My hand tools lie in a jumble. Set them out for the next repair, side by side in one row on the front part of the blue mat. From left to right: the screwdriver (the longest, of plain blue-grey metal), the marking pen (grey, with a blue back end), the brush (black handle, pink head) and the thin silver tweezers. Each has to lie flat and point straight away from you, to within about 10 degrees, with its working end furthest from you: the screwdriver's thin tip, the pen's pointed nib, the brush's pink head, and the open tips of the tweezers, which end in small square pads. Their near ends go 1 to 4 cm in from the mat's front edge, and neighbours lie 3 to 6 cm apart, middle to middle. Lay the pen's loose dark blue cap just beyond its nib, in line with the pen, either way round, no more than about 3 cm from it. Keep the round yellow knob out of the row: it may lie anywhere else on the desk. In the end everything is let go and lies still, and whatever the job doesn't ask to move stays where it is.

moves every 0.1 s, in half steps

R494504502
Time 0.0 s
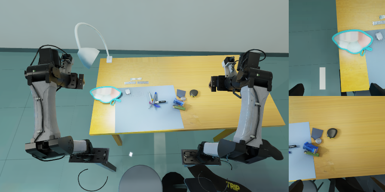C560 R590659360499588547600502500092 L414661363501588547600501497092

R489510504498500501500
R467528514492502503500
R447542525491506503500
R422568538485510505490
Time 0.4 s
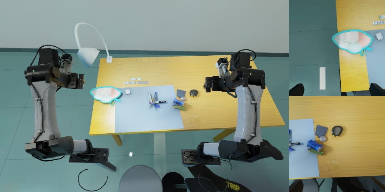C560 R583664361496590543600503503090 L414661363501588547600501497092

R411584548481516507490
R400596559479522505475
R396598565479526505480
R394600565480528505472
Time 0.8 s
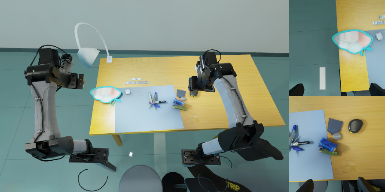C560 R567678367494595530600506501063 L414661363501588547600501497092

R391602564480528505481
R390602560480526503471
R386600562478526504480
R383590565482524504487
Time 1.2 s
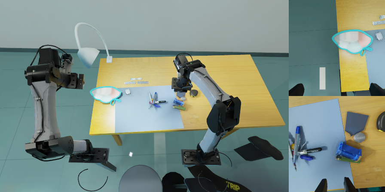C560 R546700376496599513599505491025 L414661363501588547600501497092

R380582568485524505500
R385578558483522506500
R388576550481522507500
R408564533481520507500
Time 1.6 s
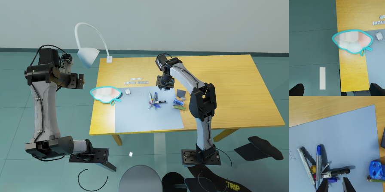C560 R527714388495600507598506483022 L414661363501588547600501497092

R426552518480518505500
R453532498480514503500
R472518487481510500500
R491510475482506498500
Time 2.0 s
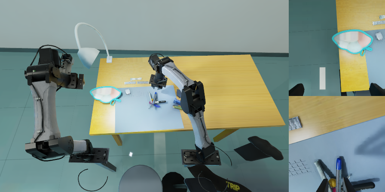C560 R519720393492600504597509477022 L414661363501588547600501497092

R496506472484504497500
R499506473486502496500
R500506475486502496500
R498506475488502496500
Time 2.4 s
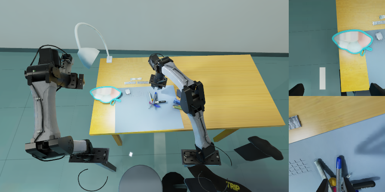C560 R519719393492600503597508476022 L414661363501588547600501497092

R498506475488502496500
R498506477489502498500
R500506483490500497500
R503502490
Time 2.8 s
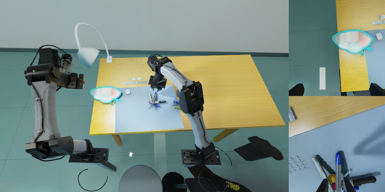C560 R519720390493600499597506476022 L414661363501588547600501497092

R503500497
hold
hold
hold
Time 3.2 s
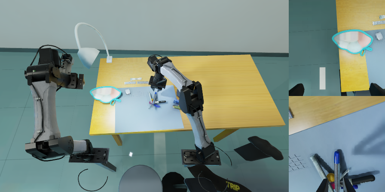C560 R519720389494600497597505476022 L414661363501588547600501497092

hold
R499506503
R498514501499498498500
R498532501495498498500
R498548501492498496500
R498554501492498494500
R498548501492498496500
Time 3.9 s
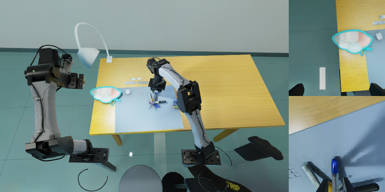C560 R519728389497600492597501475022 L414661363501588547600501497092

R495534504
R496522506499498498500
R496514506
R494512506
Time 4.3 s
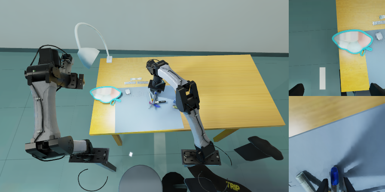C560 R519731389498599490597500475022 L414661363501588547600501497092

R497510503
R498508505
R498508505
R498508505
R498508505
R498508505
R498506505
R498506505
R498504505
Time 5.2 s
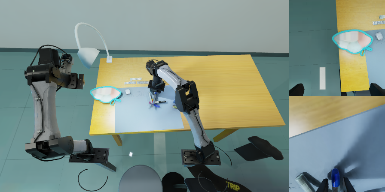C560 R519732389498600490597500476022 L414661363501588547600501497092

R497502503
hold
hold
hold
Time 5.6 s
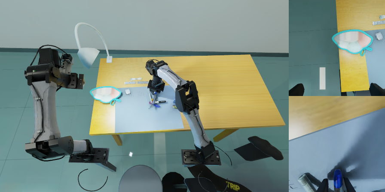C560 R518732389497600491597500476022 L414661363501588547600501497092

hold
hold
R504502499498500501484
R502502499498500501484
R502502499498500501494
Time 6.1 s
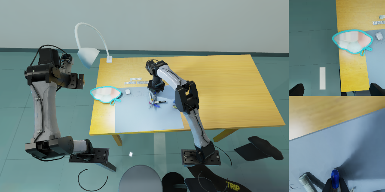C560 R518732389497600491597500476010 L414661363501588547600501497092

hold
hold
hold
R503490501500500500490
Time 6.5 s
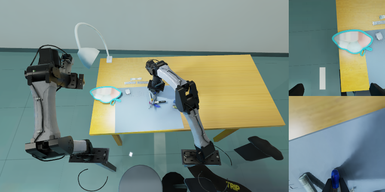C560 R518732389497600491597500476010 L414661363501588547600501497092

R503476501503500501490
R501444504508500506490
R499410504513500508490
R499386503519494510490
R496364499522490514490
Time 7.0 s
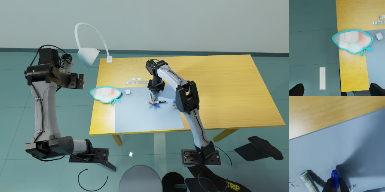C560 R518731389497600492597501476010 L414661363501588547600501497092

R487366488522466514490
R482386473519446510490
R467418448515414507490
R456442429512390504490
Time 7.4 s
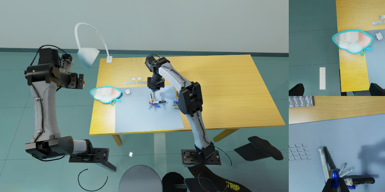C560 R515719386494600498600506504010 L414661363501588547600501497092

R448452419512370504490
R442448425516360509490
R441444430519356512490
R438442433521352516490
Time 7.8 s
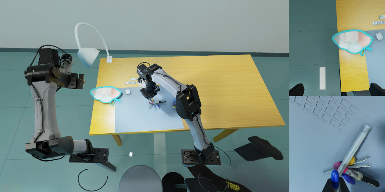C560 R507720373497600493575507565010 L414661363501588547600501497092

R436442433521352518490
R434444434520350521490
R436448433520350521490
R436448433518350521490
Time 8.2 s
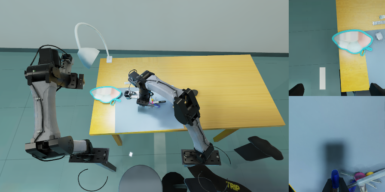C560 R498720361498600493511507599010 L414661363501588547600501497092

R435448432518350521490
R433448430516352522490
R434448428514352523490
R436446427514352523490
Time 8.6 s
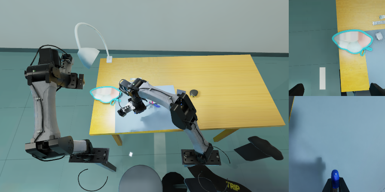C560 R489720350498600493441504581010 L414661363501588547600501497092

R437452429515354524490
R437454431513358525490
R444476443509378520490
R454496453505396515490
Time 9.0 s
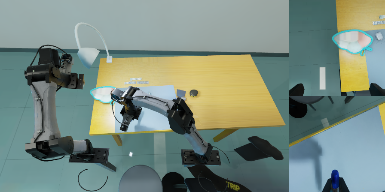C560 R481720339497600494404499527010 L414661363501588547600501497092

R464518470501428510490
R472542482497452503490
R482550491494472500490
R485546493493484498490
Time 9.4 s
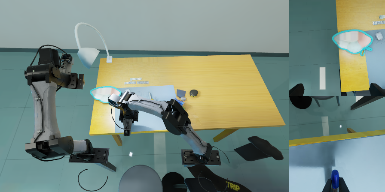C560 R479727336500600492400501504010 L414661363501588547600501497092

R485526495496490501490
R485514495497494503490
R483502495498496505490
R483498495498498505490
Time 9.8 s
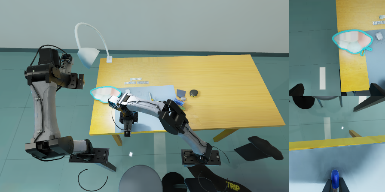C560 R479732336503599490400503501010 L414661363501588547600501497092

R483498495
R485498495
R487498494
R487498494
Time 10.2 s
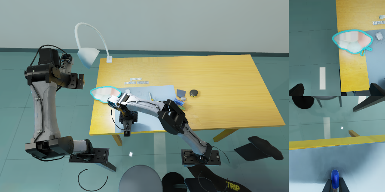C560 R478732336503599490400503501010 L414661363501588547600501497092

R490498495
R492498494
R494498494
R494498496
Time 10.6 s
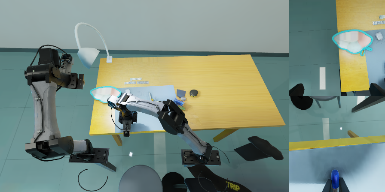C560 R477732336501599489400501501010 L414661363501588547600501497092

R497498497
hold
hold
hold
R503498501500500500514
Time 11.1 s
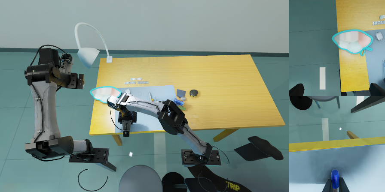C560 R477732336501599489400501500011 L414661363501588547600501497092

R503498501500500500512
R503498501500500500510
hold
hold
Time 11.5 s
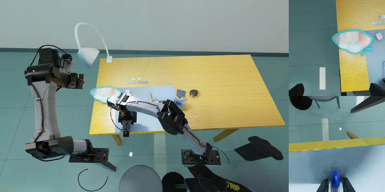C560 R477732336501599489400501500022 L414661363501588547600501497092

hold
R501486502503500501500
R501474502503500503500
R499442503505500509500
R499412503507502514500
R501402510508512516500
R507392514508524516500
R521412529505554509500
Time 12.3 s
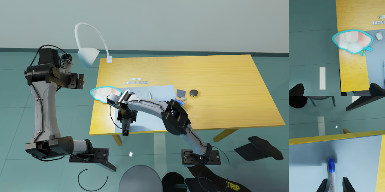C560 R476726336496600491400496501022 L414661363501588547600501497092

R535438539500580500500
R552456558495612493500
R566462572492636490500
R570462579492650490500
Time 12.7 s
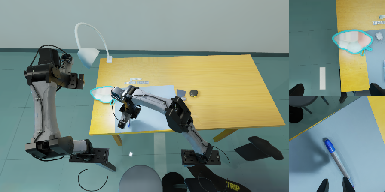C560 R480723345493600493414498550022 L414661363501588547600501497092

R570462579492656490500
R570462577494656489500
R568462578494658489500
R567462580496660489500
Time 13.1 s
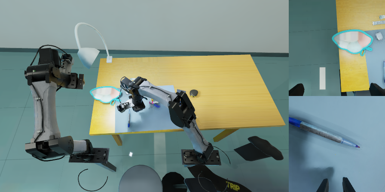C560 R489722357493600493470505595022 L414661363501588547600501497092

R565464583498660488500
R568474584495660487500
R571486581493660486500
R573498580490660484500
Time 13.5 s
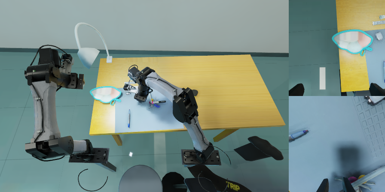C560 R496718370491599496543508590022 L414661363501588547600501497092

R576502577490660484500
R569500569493648486500
R564496562495634485500
R552498545495604487500
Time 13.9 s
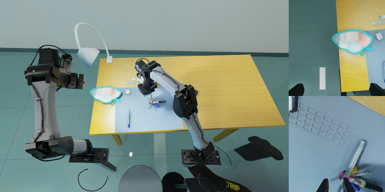C560 R503718381491600497590509543022 L414661363501588547600501497092

R543502531496578489500
R535506515498550488500
R529508511499532490500
R525506510500522489500
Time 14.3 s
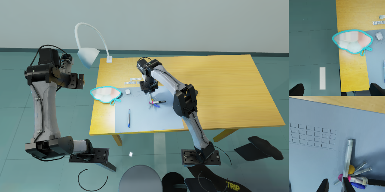C560 R505719383492600496597509523022 L414661363501588547600501497092

R525506510500516489500
R525504510501512491500
R525500510503510490500
R525498510503510490500
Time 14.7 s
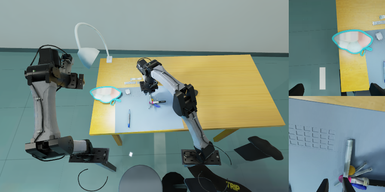C560 R505720383493600496598508521022 L414661363501588547600501497092

R525498510503510490500
R522496509504508492500
R517496507502506495500
R510496503
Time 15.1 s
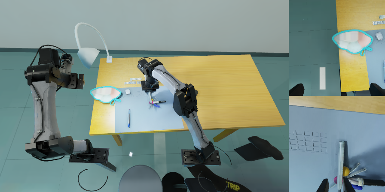C560 R508720385496600498598505517022 L414661363501588547600501497092

R504496499
R501496497
R499496498
R499496496
R499496498
R499496498
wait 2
R499496498
hold
R503504497497502499500
R506512494495502498500
R508528493492504494500
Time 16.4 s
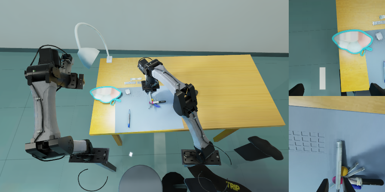C560 R508720384497600497599504516022 L414661363501588547600501497092

R510544492489506493500
R511554494487506492500
R509566495486504490500
R509568495486504490500
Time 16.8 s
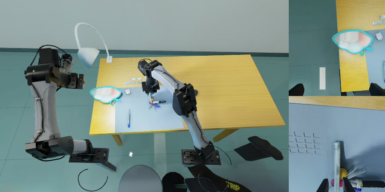C560 R509724384499600494599502515022 L414661363501588547600501497092

R505560496489504493500
R504542499492502496500
R503534501494502496500
R503534501494502496500
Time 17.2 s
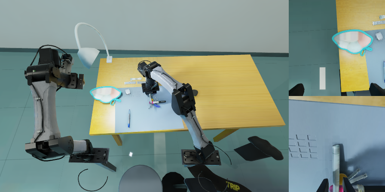C560 R509727383500600492599501515022 L414661363501588547600501497092

R503534501494502496500
R503530501495502498500
R501526502
R501522502
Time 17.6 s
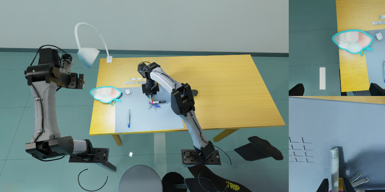C560 R510730383502599490599500515022 L414661363501588547600501497092

R499514503
R498504505
R496496506
R496496506
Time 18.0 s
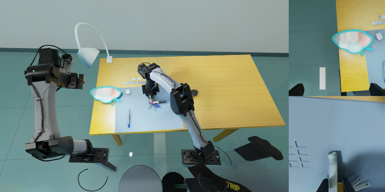C560 R510731383502599489599499514022 L414661363501588547600501497092

R495496504
R497498503
R497498503
hold
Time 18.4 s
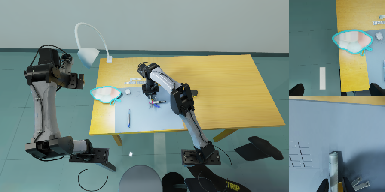C560 R510731383502599490599499514022 L414661363501588547600501497092

hold
hold
hold
R498502501500500500484
R500502500500500500484
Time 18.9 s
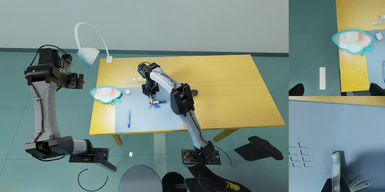C560 R510731383502599490599500514011 L414661363501588547600501497092

R500502500500500500494
hold
hold
hold
R498488501503500501490
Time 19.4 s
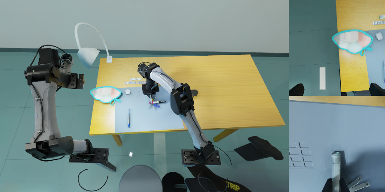C560 R510731383502599490599500514011 L414661363501588547600501497092

R498476501505500502490
R497444503509500507490
R495414504514500510490
R491402499517490511490
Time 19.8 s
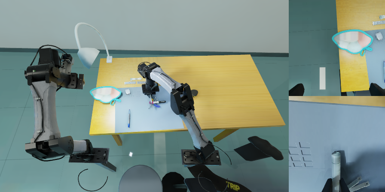C560 R510730384501600490599500514011 L414661363501588547600501497092

R487390494518478515490
R473400478516448516490
R463422460513420512490
R446448438510386509490
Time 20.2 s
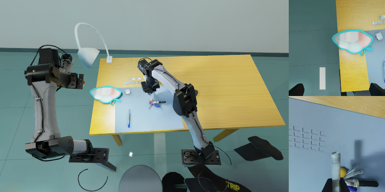C560 R508721383497600496594504533011 L414661363501588547600501497092

R430462421509362507490
R420464418510348511490
R419456422514344514490
R421450426515342518490
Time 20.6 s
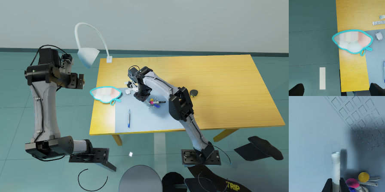C560 R497723371500600494551505586011 L414661363501588547600501497092

R421448428514340521490
R419450427514338521490
R418452425513338519490
R418452425513338519490
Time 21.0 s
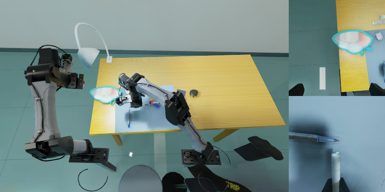C560 R486722360499600495478505597011 L414661363501588547600501497092

R415452426514338521490
R415456426513338519490
R419468422512340515490
R431490425508352510490
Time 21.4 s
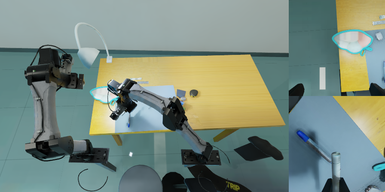C560 R472716351491600500417493556011 L414661363501588547600501497092

R446516426503364501490
R468544439497394492490
R481558452494418489490
R497558461491446486490
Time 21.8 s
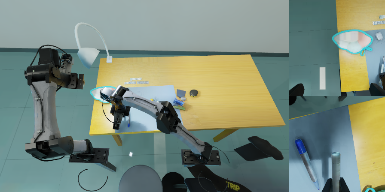C560 R465724345493600498401494511011 L414661363501588547600501497092

R504552469489466487490
R505536473490478489490
R507526472490484491490
R507512472491486493490
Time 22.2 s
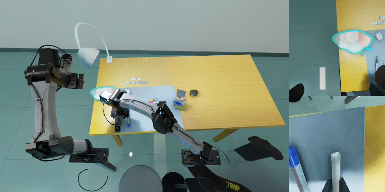C560 R465732345498600496400498504011 L414661363501588547600501497092

R507504472491488493490
R507500472492490494490
R506498470492490494490
R510498469492490494490
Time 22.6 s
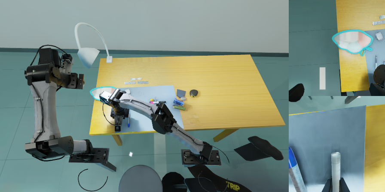C560 R465732345498600496400498503011 L414661363501588547600501497092

R510498469492490494490
R510498469492490494490
R509498471494492494490
R509498478494494494490
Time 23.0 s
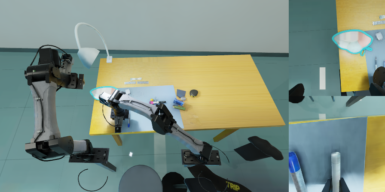C560 R465732342500600493400500500011 L414661363501588547600501497092

R509498488496498495490
R506498498
hold
R498498505
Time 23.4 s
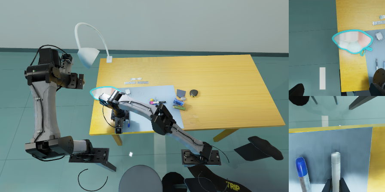C560 R467732340502600491400502499011 L414661363501588547600501497092

R496498506
R496500506
R496500506
R498502505
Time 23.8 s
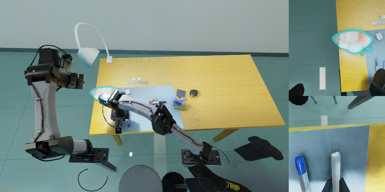C560 R466732341501600492400501499011 L414661363501588547600501497092

R499504504
R503504501
R503502501
hold
R503502501500500500514
R503502501500500500512
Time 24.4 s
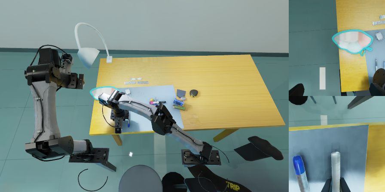C560 R466732341501600492400501499017 L414661363501588547600501497092

R502502499500500500509
hold
hold
R497496503
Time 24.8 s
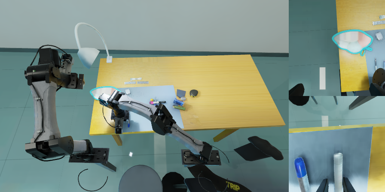C560 R467733341502600491400502499022 L414661363501588547600501497092

R495484504502500506500
R492472503505500507500
R491440503507500513500
R487410507509500518500
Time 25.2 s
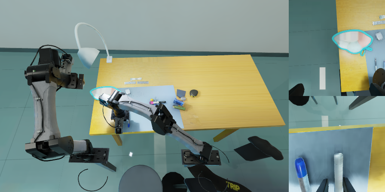C560 R467732340502600492400502499022 L414661363501588547600501497092

R493396511509508520500
R498386513510514522500
R524408521508532516500
R544434533506550511500
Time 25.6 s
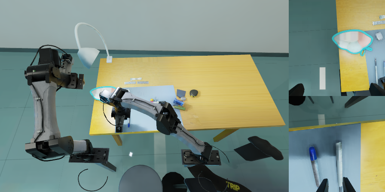C560 R469722340498600493400498505022 L414661363501588547600501497092

R578456559507576508500
R597462582510592509500
R616460595514604510500
R616454605521608512500
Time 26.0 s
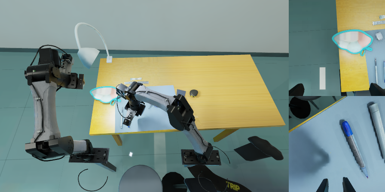C560 R490722349500600492412504547022 L414661363501588547600501497092

R618456607523608511500
R620462606523608511500
R621468603522606509500
R623468601522604509500
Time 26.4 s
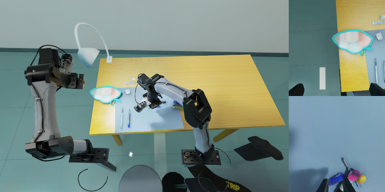C560 R514721362499600497449502586022 L414661363501588547600501497092

R602470589522590509500
R585472578522578507500
R551480560520554508500
R529490545519536506500
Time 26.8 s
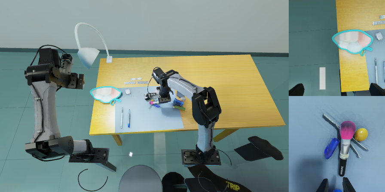C560 R528722370498600500483499599022 L414661363501588547600501497092

R509492533517520505500
R500488530518512504500
R496482531519508506500
R497480529517508505500
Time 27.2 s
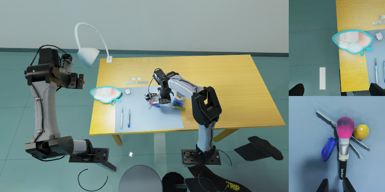C560 R529724370498600501487499599022 L414661363501588547600501497092

R499476528517506505500
R499474528517506505500
R499474526516506503500
R500472525514506504500
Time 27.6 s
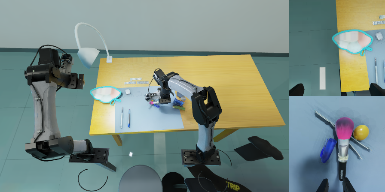C560 R529725371498600502488498599022 L414661363501588547600501497092

R500472525514506504500
R500472523514504504500
R498476520511504502500
R496486514507502502500
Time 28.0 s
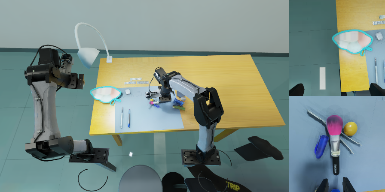C560 R529722373496600507490493599022 L414661363501588547600501497092

R496494508
R496496506
R498496505
R498498505
R497498503
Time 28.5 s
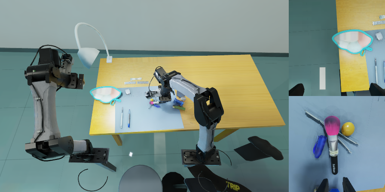C560 R529721373496600508490492599022 L414661363501588547600501497092

hold
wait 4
R503510501497498499500
R503516503497496497500
R505532502492496496500
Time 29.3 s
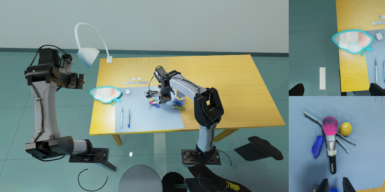C560 R529721374496600508491491599022 L414661363501588547600501497092

R507550502489494493500
R506562498486494490500
R506570494483494489500
R504558494486494490500
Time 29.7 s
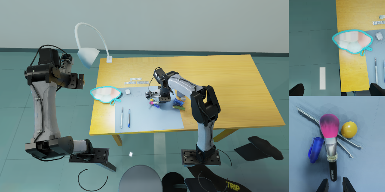C560 R529726374498600504491496599022 L414661363501588547600501497092

R502548495489494493500
R501536496492494494500
R502532495492494494500
R502530495492494494500
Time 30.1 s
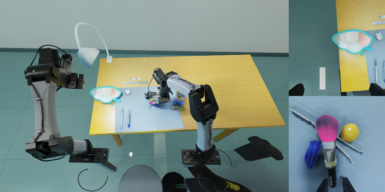C560 R529728375499600503491497600022 L414661363501588547600501497092

R504528492492494494500
R503528490492494494500
R505528490492494494500
R505528490492494496500
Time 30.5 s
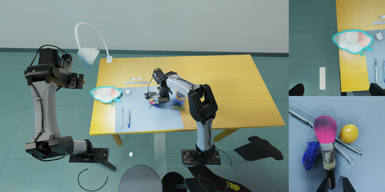C560 R529729375500600502490498599022 L414661363501588547600501497092

R505524490492494496500
R503518490495496498500
R504514492
R502504495
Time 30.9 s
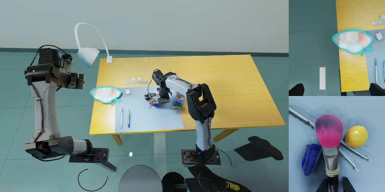C560 R529732375501600500488500599022 L414661363501588547600501497092

R501502496
R501502496
R502502495
R502502495
R502500495
hold
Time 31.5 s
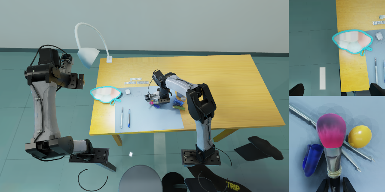C560 R530732374501600499488501599022 L414661363501588547600501497092

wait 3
R498496501
R498496501
R498496501500500500485
R499496503500500500485
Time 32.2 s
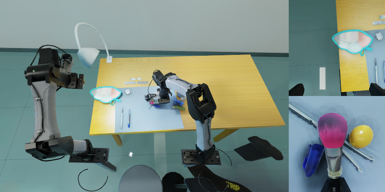C560 R530732374502600499488501599013 L414661363501588547600501497092

R501496502500500500494
R501496502500500500495
R498496501500500500495
R498496501500500500495
R499482503503500501490
R499470503505500502490
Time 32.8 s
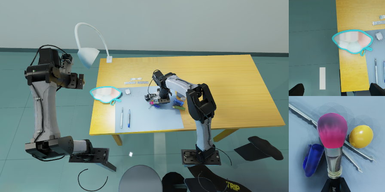C560 R530732374501600499488501599012 L414661363501588547600501497092

R499442503510502505490
R498414501514502510490
R488410491514516510490
R477424478510530509490
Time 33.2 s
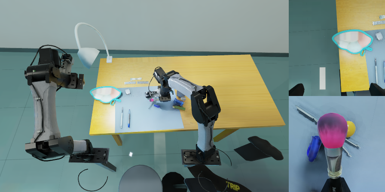C560 R529724375498600506491494599012 L414661363501588547600501497092

R454458453499562509490
R428478430491588510490
R403484407487618511490
R391484396486640514490
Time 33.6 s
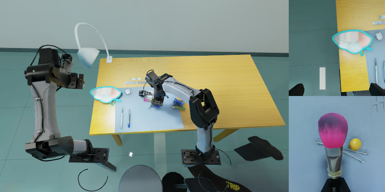C560 R517722365497600505528496596012 L414661363501588547600501497092

R385484390484656514490
R382484389484666514490
R382486395481666513490
R381492398481666511490
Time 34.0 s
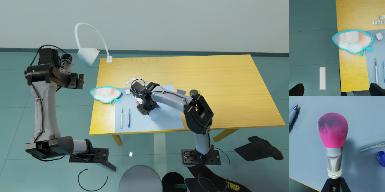C560 R500719350494600504581502559012 L414661363501588547600501497092

R401518412478644504490
R425548425475620496490
R461566450479584488490
R486566473483556487490
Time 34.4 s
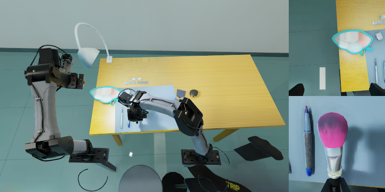C560 R489725339496600499599505512012 L414661363501588547600501497092

R494552489488534489490
R493542492491520493490
R490528495494510496490
R490522495495506498490
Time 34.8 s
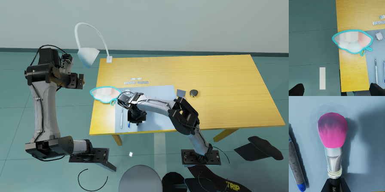C560 R490730339500600496600500503012 L414661363501588547600501497092

R488514496496504499490
R490512495
R490512495
R492514494
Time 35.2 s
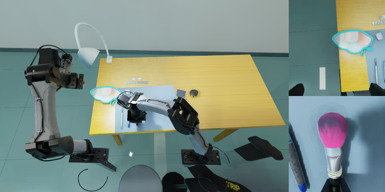C560 R489730339500600496600500503012 L414661363501588547600501497092

R492514494
R494512494
R494506496
R495500498
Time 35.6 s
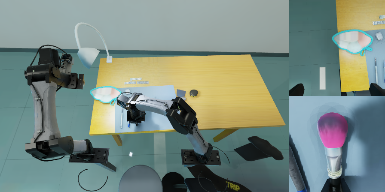C560 R489732339500600495600500501012 L414661363501588547600501497092

R497498497
hold
hold
hold
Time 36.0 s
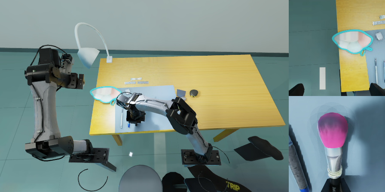C560 R488732338500600495600500501012 L414661363501588547600501497092

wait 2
R502502499500500500514
R502502499500500500512
R502502499500500500509
hold
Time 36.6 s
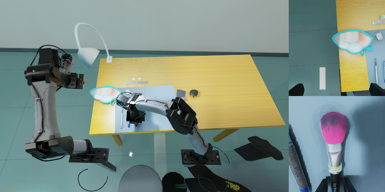C560 R488732338500600495600500501024 L414661363501588547600501497092

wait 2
R502488499503500501500
R500474500503500503500
R501448502505500509500
R503422501507498514500
R515416514510482516500
R532422525511466513500
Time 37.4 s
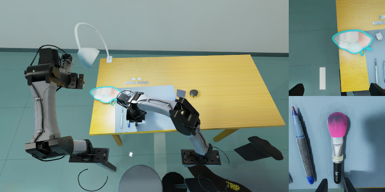C560 R488726339495600497600505504024 L414661363501588547600501497092

R564446549513432508500
R592470574518404502500
R616478601522376501500
R619472619529354503500
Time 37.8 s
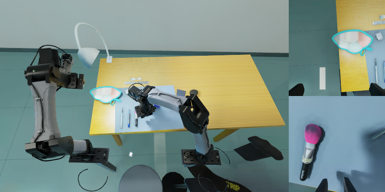C560 R503725348496600497590505543024 L414661363501588547600501497092

R607466621532350506500
R598466616534350505500
R578472593531374504500
R558478573529400503500
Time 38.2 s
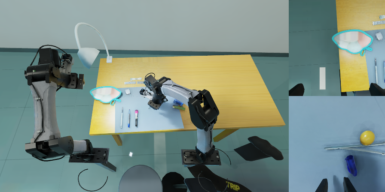C560 R518724362494600501551502586024 L414661363501588547600501497092

R529482547524432502500
R511482532520456503500
R500478523518474504500
R499476522517484505500
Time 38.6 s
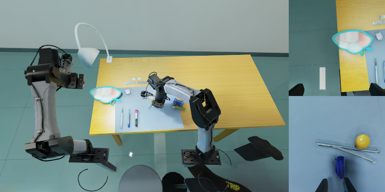C560 R521726365494600502533500594024 L414661363501588547600501497092

R501474521514490504500
R503472520514494504500
R502472518512496504500
R502472518512496504500
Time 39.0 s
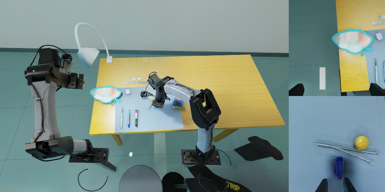C560 R521725365493600504530498595024 L414661363501588547600501497092

R502474516512496504500
R500482513510498503500
R503492508
R503502503
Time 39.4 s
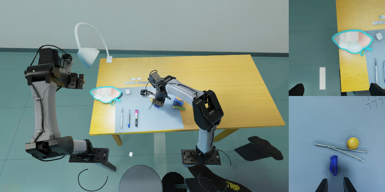C560 R520722367491599509528494596024 L414661363501588547600501497092

R504506499
R502504499
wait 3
R502508499497498499500
R503514497495496498500
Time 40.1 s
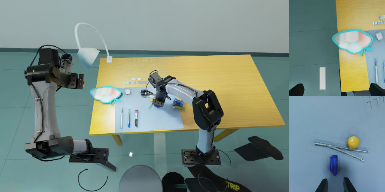C560 R520722367492599509528494596024 L414661363501588547600501497092

R505530496492494494500
R506544494488492491500
R504554494486494490500
R504564492483496489500
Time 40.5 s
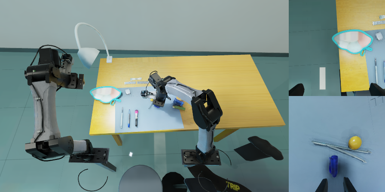C560 R521724367493599507526495596024 L414661363501588547600501497092

R502558495486498490500
R499546498489498493500
R497534499492498494500
R498528501492498496500
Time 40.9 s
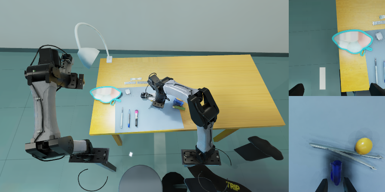C560 R522729366496600503526498597024 L414661363501588547600501497092

R498526501494498496500
R496522501494498496500
R496522501494498496500
R496522501494498496500
R496522501495498498500
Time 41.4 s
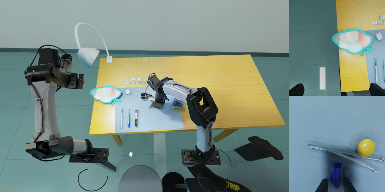C560 R522731366497600501525499597024 L414661363501588547600501497092

R496516501
R495504504
R495498504
R496498501
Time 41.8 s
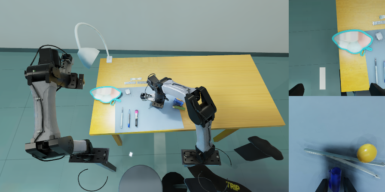C560 R521732367497600501525500597024 L414661363501588547600501497092

hold
hold
R499502498499500498485
R499502498499500498485
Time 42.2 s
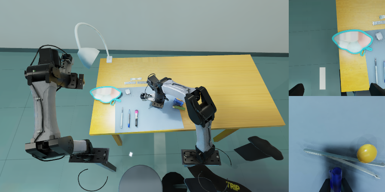C560 R521732367497600501525500597016 L414661363501588547600501497092

R499500498499500498492
R501502497498500501494
R501500497498500501494
R501500497497500499494
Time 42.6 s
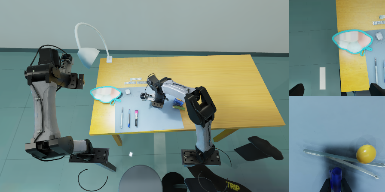C560 R521732367497600501525500597015 L414661363501588547600501497092

R501490497500500500490
R502478499503500501490
R503450497506500504490
R503422497512500509490
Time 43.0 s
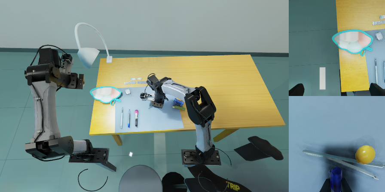C560 R521732367497600501525500597015 L414661363501588547600501497092

R490412497512510511490
R478406499513518512490
R448428502508544512490
R420450496501566510490
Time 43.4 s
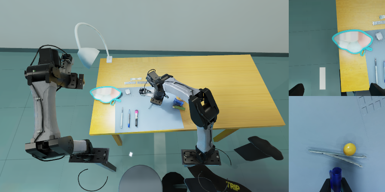C560 R516722370492599508535495594015 L414661363501588547600501497092

R385468492496594512490
R366492492487616511490
R365508490481630511490
R369508489481638511490
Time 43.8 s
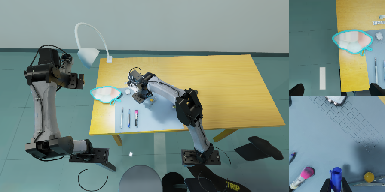C560 R491720371487599511574502567015 L414661363501588547600501497092

R399506489482634509490
R426506488480626505490
R465526485480602497490
R492544484480580490490
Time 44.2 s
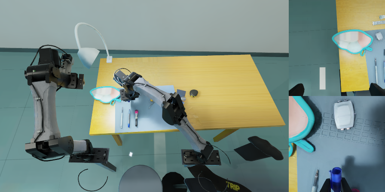C560 R474722372486598511597512520015 L414661363501588547600501497092

R514554480482552485490
R517554481486534484490
R514540485491520486490
R509528488494512489490
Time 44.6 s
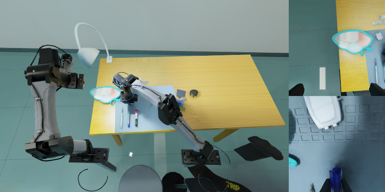C560 R475730371492600506600507504015 L414661363501588547600501497092

R509518488497508491490
R507510489497506492490
R507506489497504492490
R507504489497504492490
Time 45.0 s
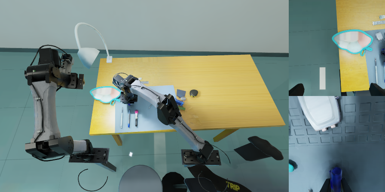C560 R475731372493600505600507502015 L414661363501588547600501497092

R508504487497504492490
R510506486497504492490
R510506486497504492490
R509506488498502494490
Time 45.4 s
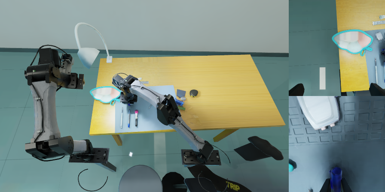C560 R475731371494600505600506502015 L414661363501588547600501497092

R509504490
R508504493
R506500498
R504498499
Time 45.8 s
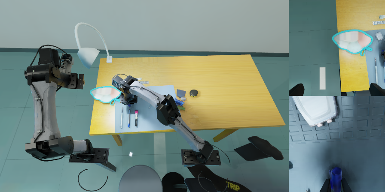C560 R476732370496600504600504501015 L414661363501588547600501497092

R504498499
R504498499
R504498499
hold
hold
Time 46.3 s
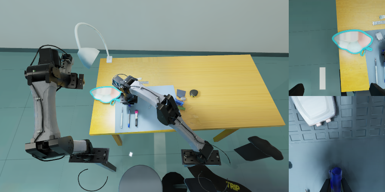C560 R476732370496600504600504501015 L414661363501588547600501497092

R502498499499500498514
R502500499499500498512
R502498499500500500509
R494498502
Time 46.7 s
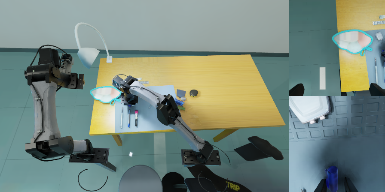C560 R477733369498600504600502501027 L414661363501588547600501497092

R493498505
R491496505
R489484506504500505500
R490472508505500507500
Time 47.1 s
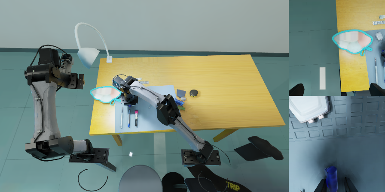C560 R478733369498600503600502501027 L414661363501588547600501497092

R486440509508500512500
R485408512512500517500
R487390511516504520500
R491372512517506524500
R512388511514520521500
R531420508509532518500
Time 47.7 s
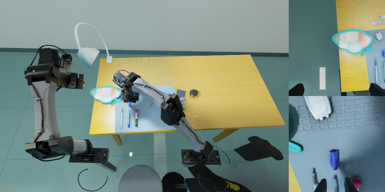C560 R478721369493599507600507499027 L414661363501588547600501497092

R568456512503550516493
R596470519503562516493
R618466533507572519495
R619454543510574522500
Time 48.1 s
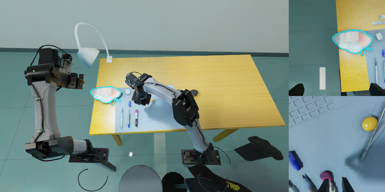C560 R499721365498600503595503469019 L414661363501588547600501497092

R593462541512562521500
R570476535510550518500
R533496527507532514500
R510508522506520511500
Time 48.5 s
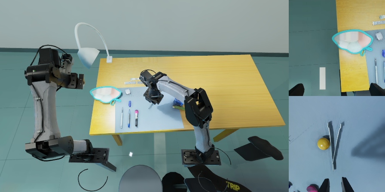C560 R513721367498600505585505447019 L414661363501588547600501497092

R495506521506512511500
R488504519505508509500
R490502519505506509500
R491502516503504508500
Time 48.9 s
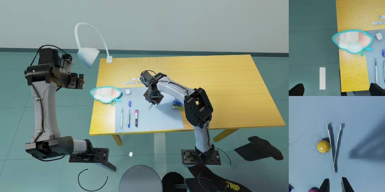C560 R512722368497600506583506445019 L414661363501588547600501497092

R492502513503504508500
R494502513503504508500
R494502513502504506500
R494502513502502506500
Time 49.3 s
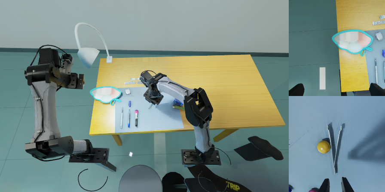C560 R512722368496600506583506445019 L414661363501588547600501497092

R492500513502502506500
R494500513502502506500
R495500510
R496500508
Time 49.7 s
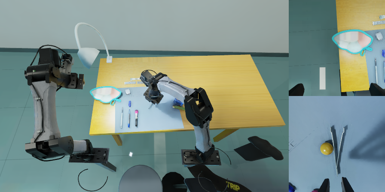C560 R512722369495600507583508444019 L414661363501588547600501497092

R495500504
R496500501
hold
hold
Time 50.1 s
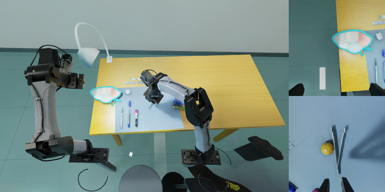C560 R512722370494600507582509444019 L414661363501588547600501497092

hold
R501506502
R501512502497500499500
R503526501494500496500
R504540499491500493500
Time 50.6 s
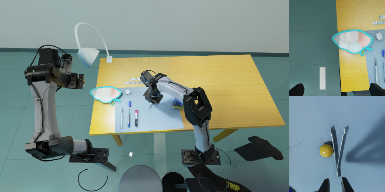C560 R512724370495600506582507444019 L414661363501588547600501497092

R504540501491500493500
R503536501494498494500
R501522502
R501516502497498497500
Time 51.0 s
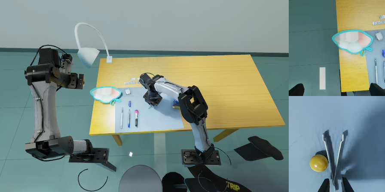C560 R512731369499600501583501444019 L414661363501588547600501497092

R501510502
R501508502
hold
hold
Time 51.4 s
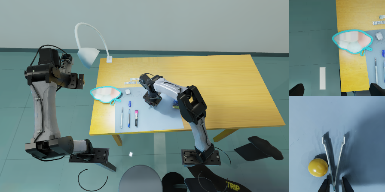C560 R512733369499600500583500444019 L414661363501588547600501497092

hold
hold
hold
hold
hold
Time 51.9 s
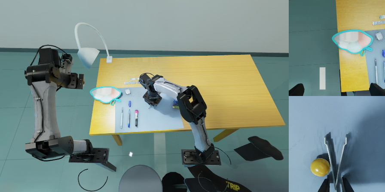C560 R512732370499600500582501443019 L414661363501588547600501497092

R503500497499500498481
R503500497499500498481
R503500497499500498495
hold
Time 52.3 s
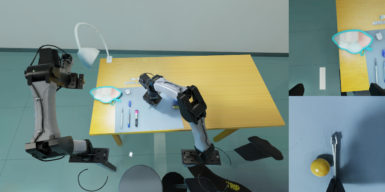C560 R512732370499600500582501443002 L414661363501588547600501497092

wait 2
R502486499503500501499
R502474499
R500444500508498506499
R500414500512498511499
R493406486515490512499
R486402471515482512499
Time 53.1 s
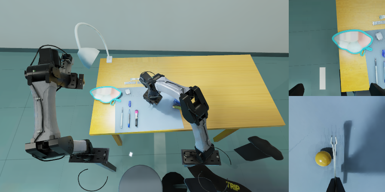C560 R512726370496600504583505444002 L414661363501588547600501497092

R472426433512462509499
R461458395505444502499
R448484364501430497499
R440488360504424499499
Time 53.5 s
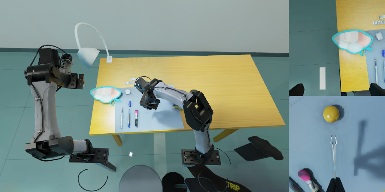C560 R505723355496600503595505468002 L414661363501588547600501497092

R452502390502436499499
R463514420503450501499
R477526459503470501499
R487536481500484500499
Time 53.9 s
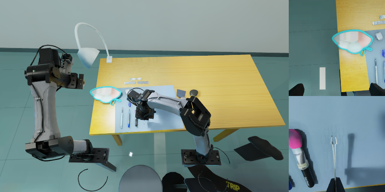C560 R501726342498600500600502492002 L414661363501588547600501497092

R491536493500492500499
R493542492499494498499
R495536491
R495526491499496498499
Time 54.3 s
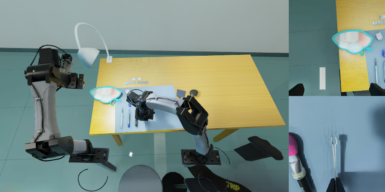C560 R500730342500600499600500493002 L414661363501588547600501497092

R495518491
R495512491
R495508491
R493506492
R493506492
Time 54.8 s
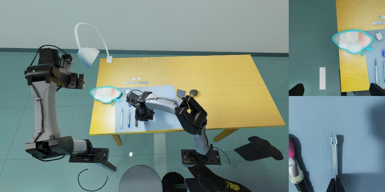C560 R500731342500600499600500493002 L414661363501588547600501497092

R495506493
R498506494
R503504497
hold
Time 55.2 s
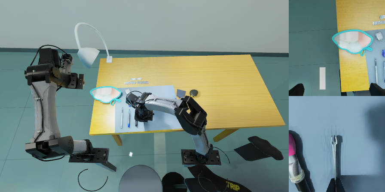C560 R499732341500600499600500494002 L414661363501588547600501497092

hold
hold
hold
R500498500500500500517
R500498500501500502517
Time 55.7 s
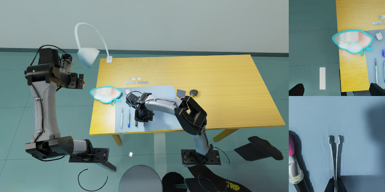C560 R500732341500600499600500495011 L414661363501588547600501497092

R500498500500500500512
hold
R499496503
R499496503
R499482503503500503500
R499470503504500505500
R499436503508500510500
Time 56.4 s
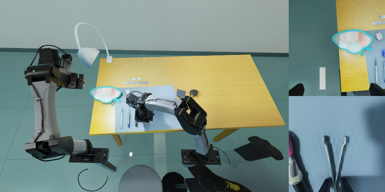C560 R500732341500600499600500495017 L414661363501588547600501497092

R497402503512500517500
R503372501513498519500
R510360499512498517500
R537374497509492507500
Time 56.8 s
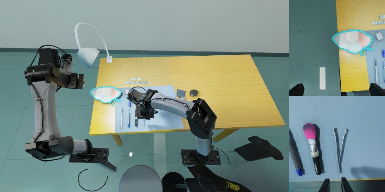C560 R499717342491599506599510496017 L414661363501588547600501497092

R561388498507488502500
R606418494507482495528
R637440498510478492528
R670466495511472488540
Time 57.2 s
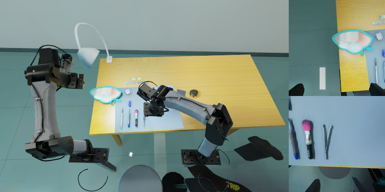C560 R513705341489599509599511505052 L414661363501588547600501497092

R681482491512466485537
R678490492512464485533
R673490492512462487515
R647490495512462487505
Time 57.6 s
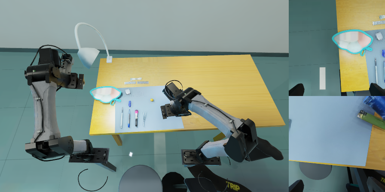C560 R541704341492599514598505518091 L414661363501588547600501497092

R626492491511464488500
R584494491507468489500
R558496490504476492500
R531498491501484496500
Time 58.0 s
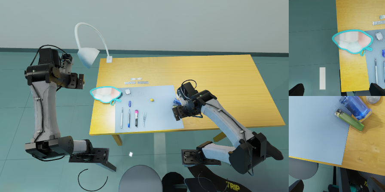C560 R553704341494598517595500530091 L414661363501588547600501497092

R518498491499490496500
R512496492
R510496492
R510496492
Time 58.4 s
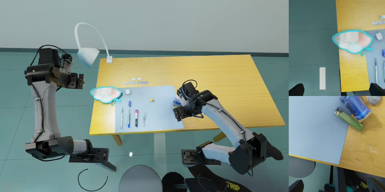C560 R554704341495599516594499534091 L414661363501588547600501497092

R508496493
R508496493
R505496496
R503498497
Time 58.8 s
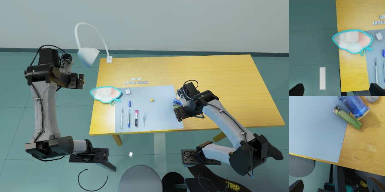C560 R555703340495599516594499534091 L414661363501588547600501497092

hold
hold
hold
hold
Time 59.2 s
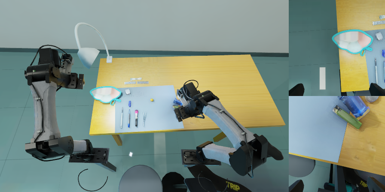C560 R555703340495599516594499534091 L414661363501588547600501497092

hold
hold
hold
hold
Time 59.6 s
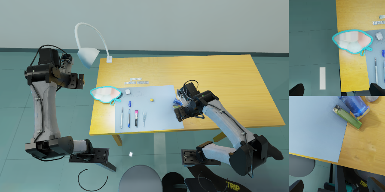C560 R555703340495599516594499534091 L414661363501588547600501497092

hold
hold
hold
hold
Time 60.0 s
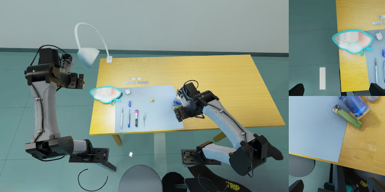C560 R555703340495599516594499534091 L414661363501588547600501497092

done
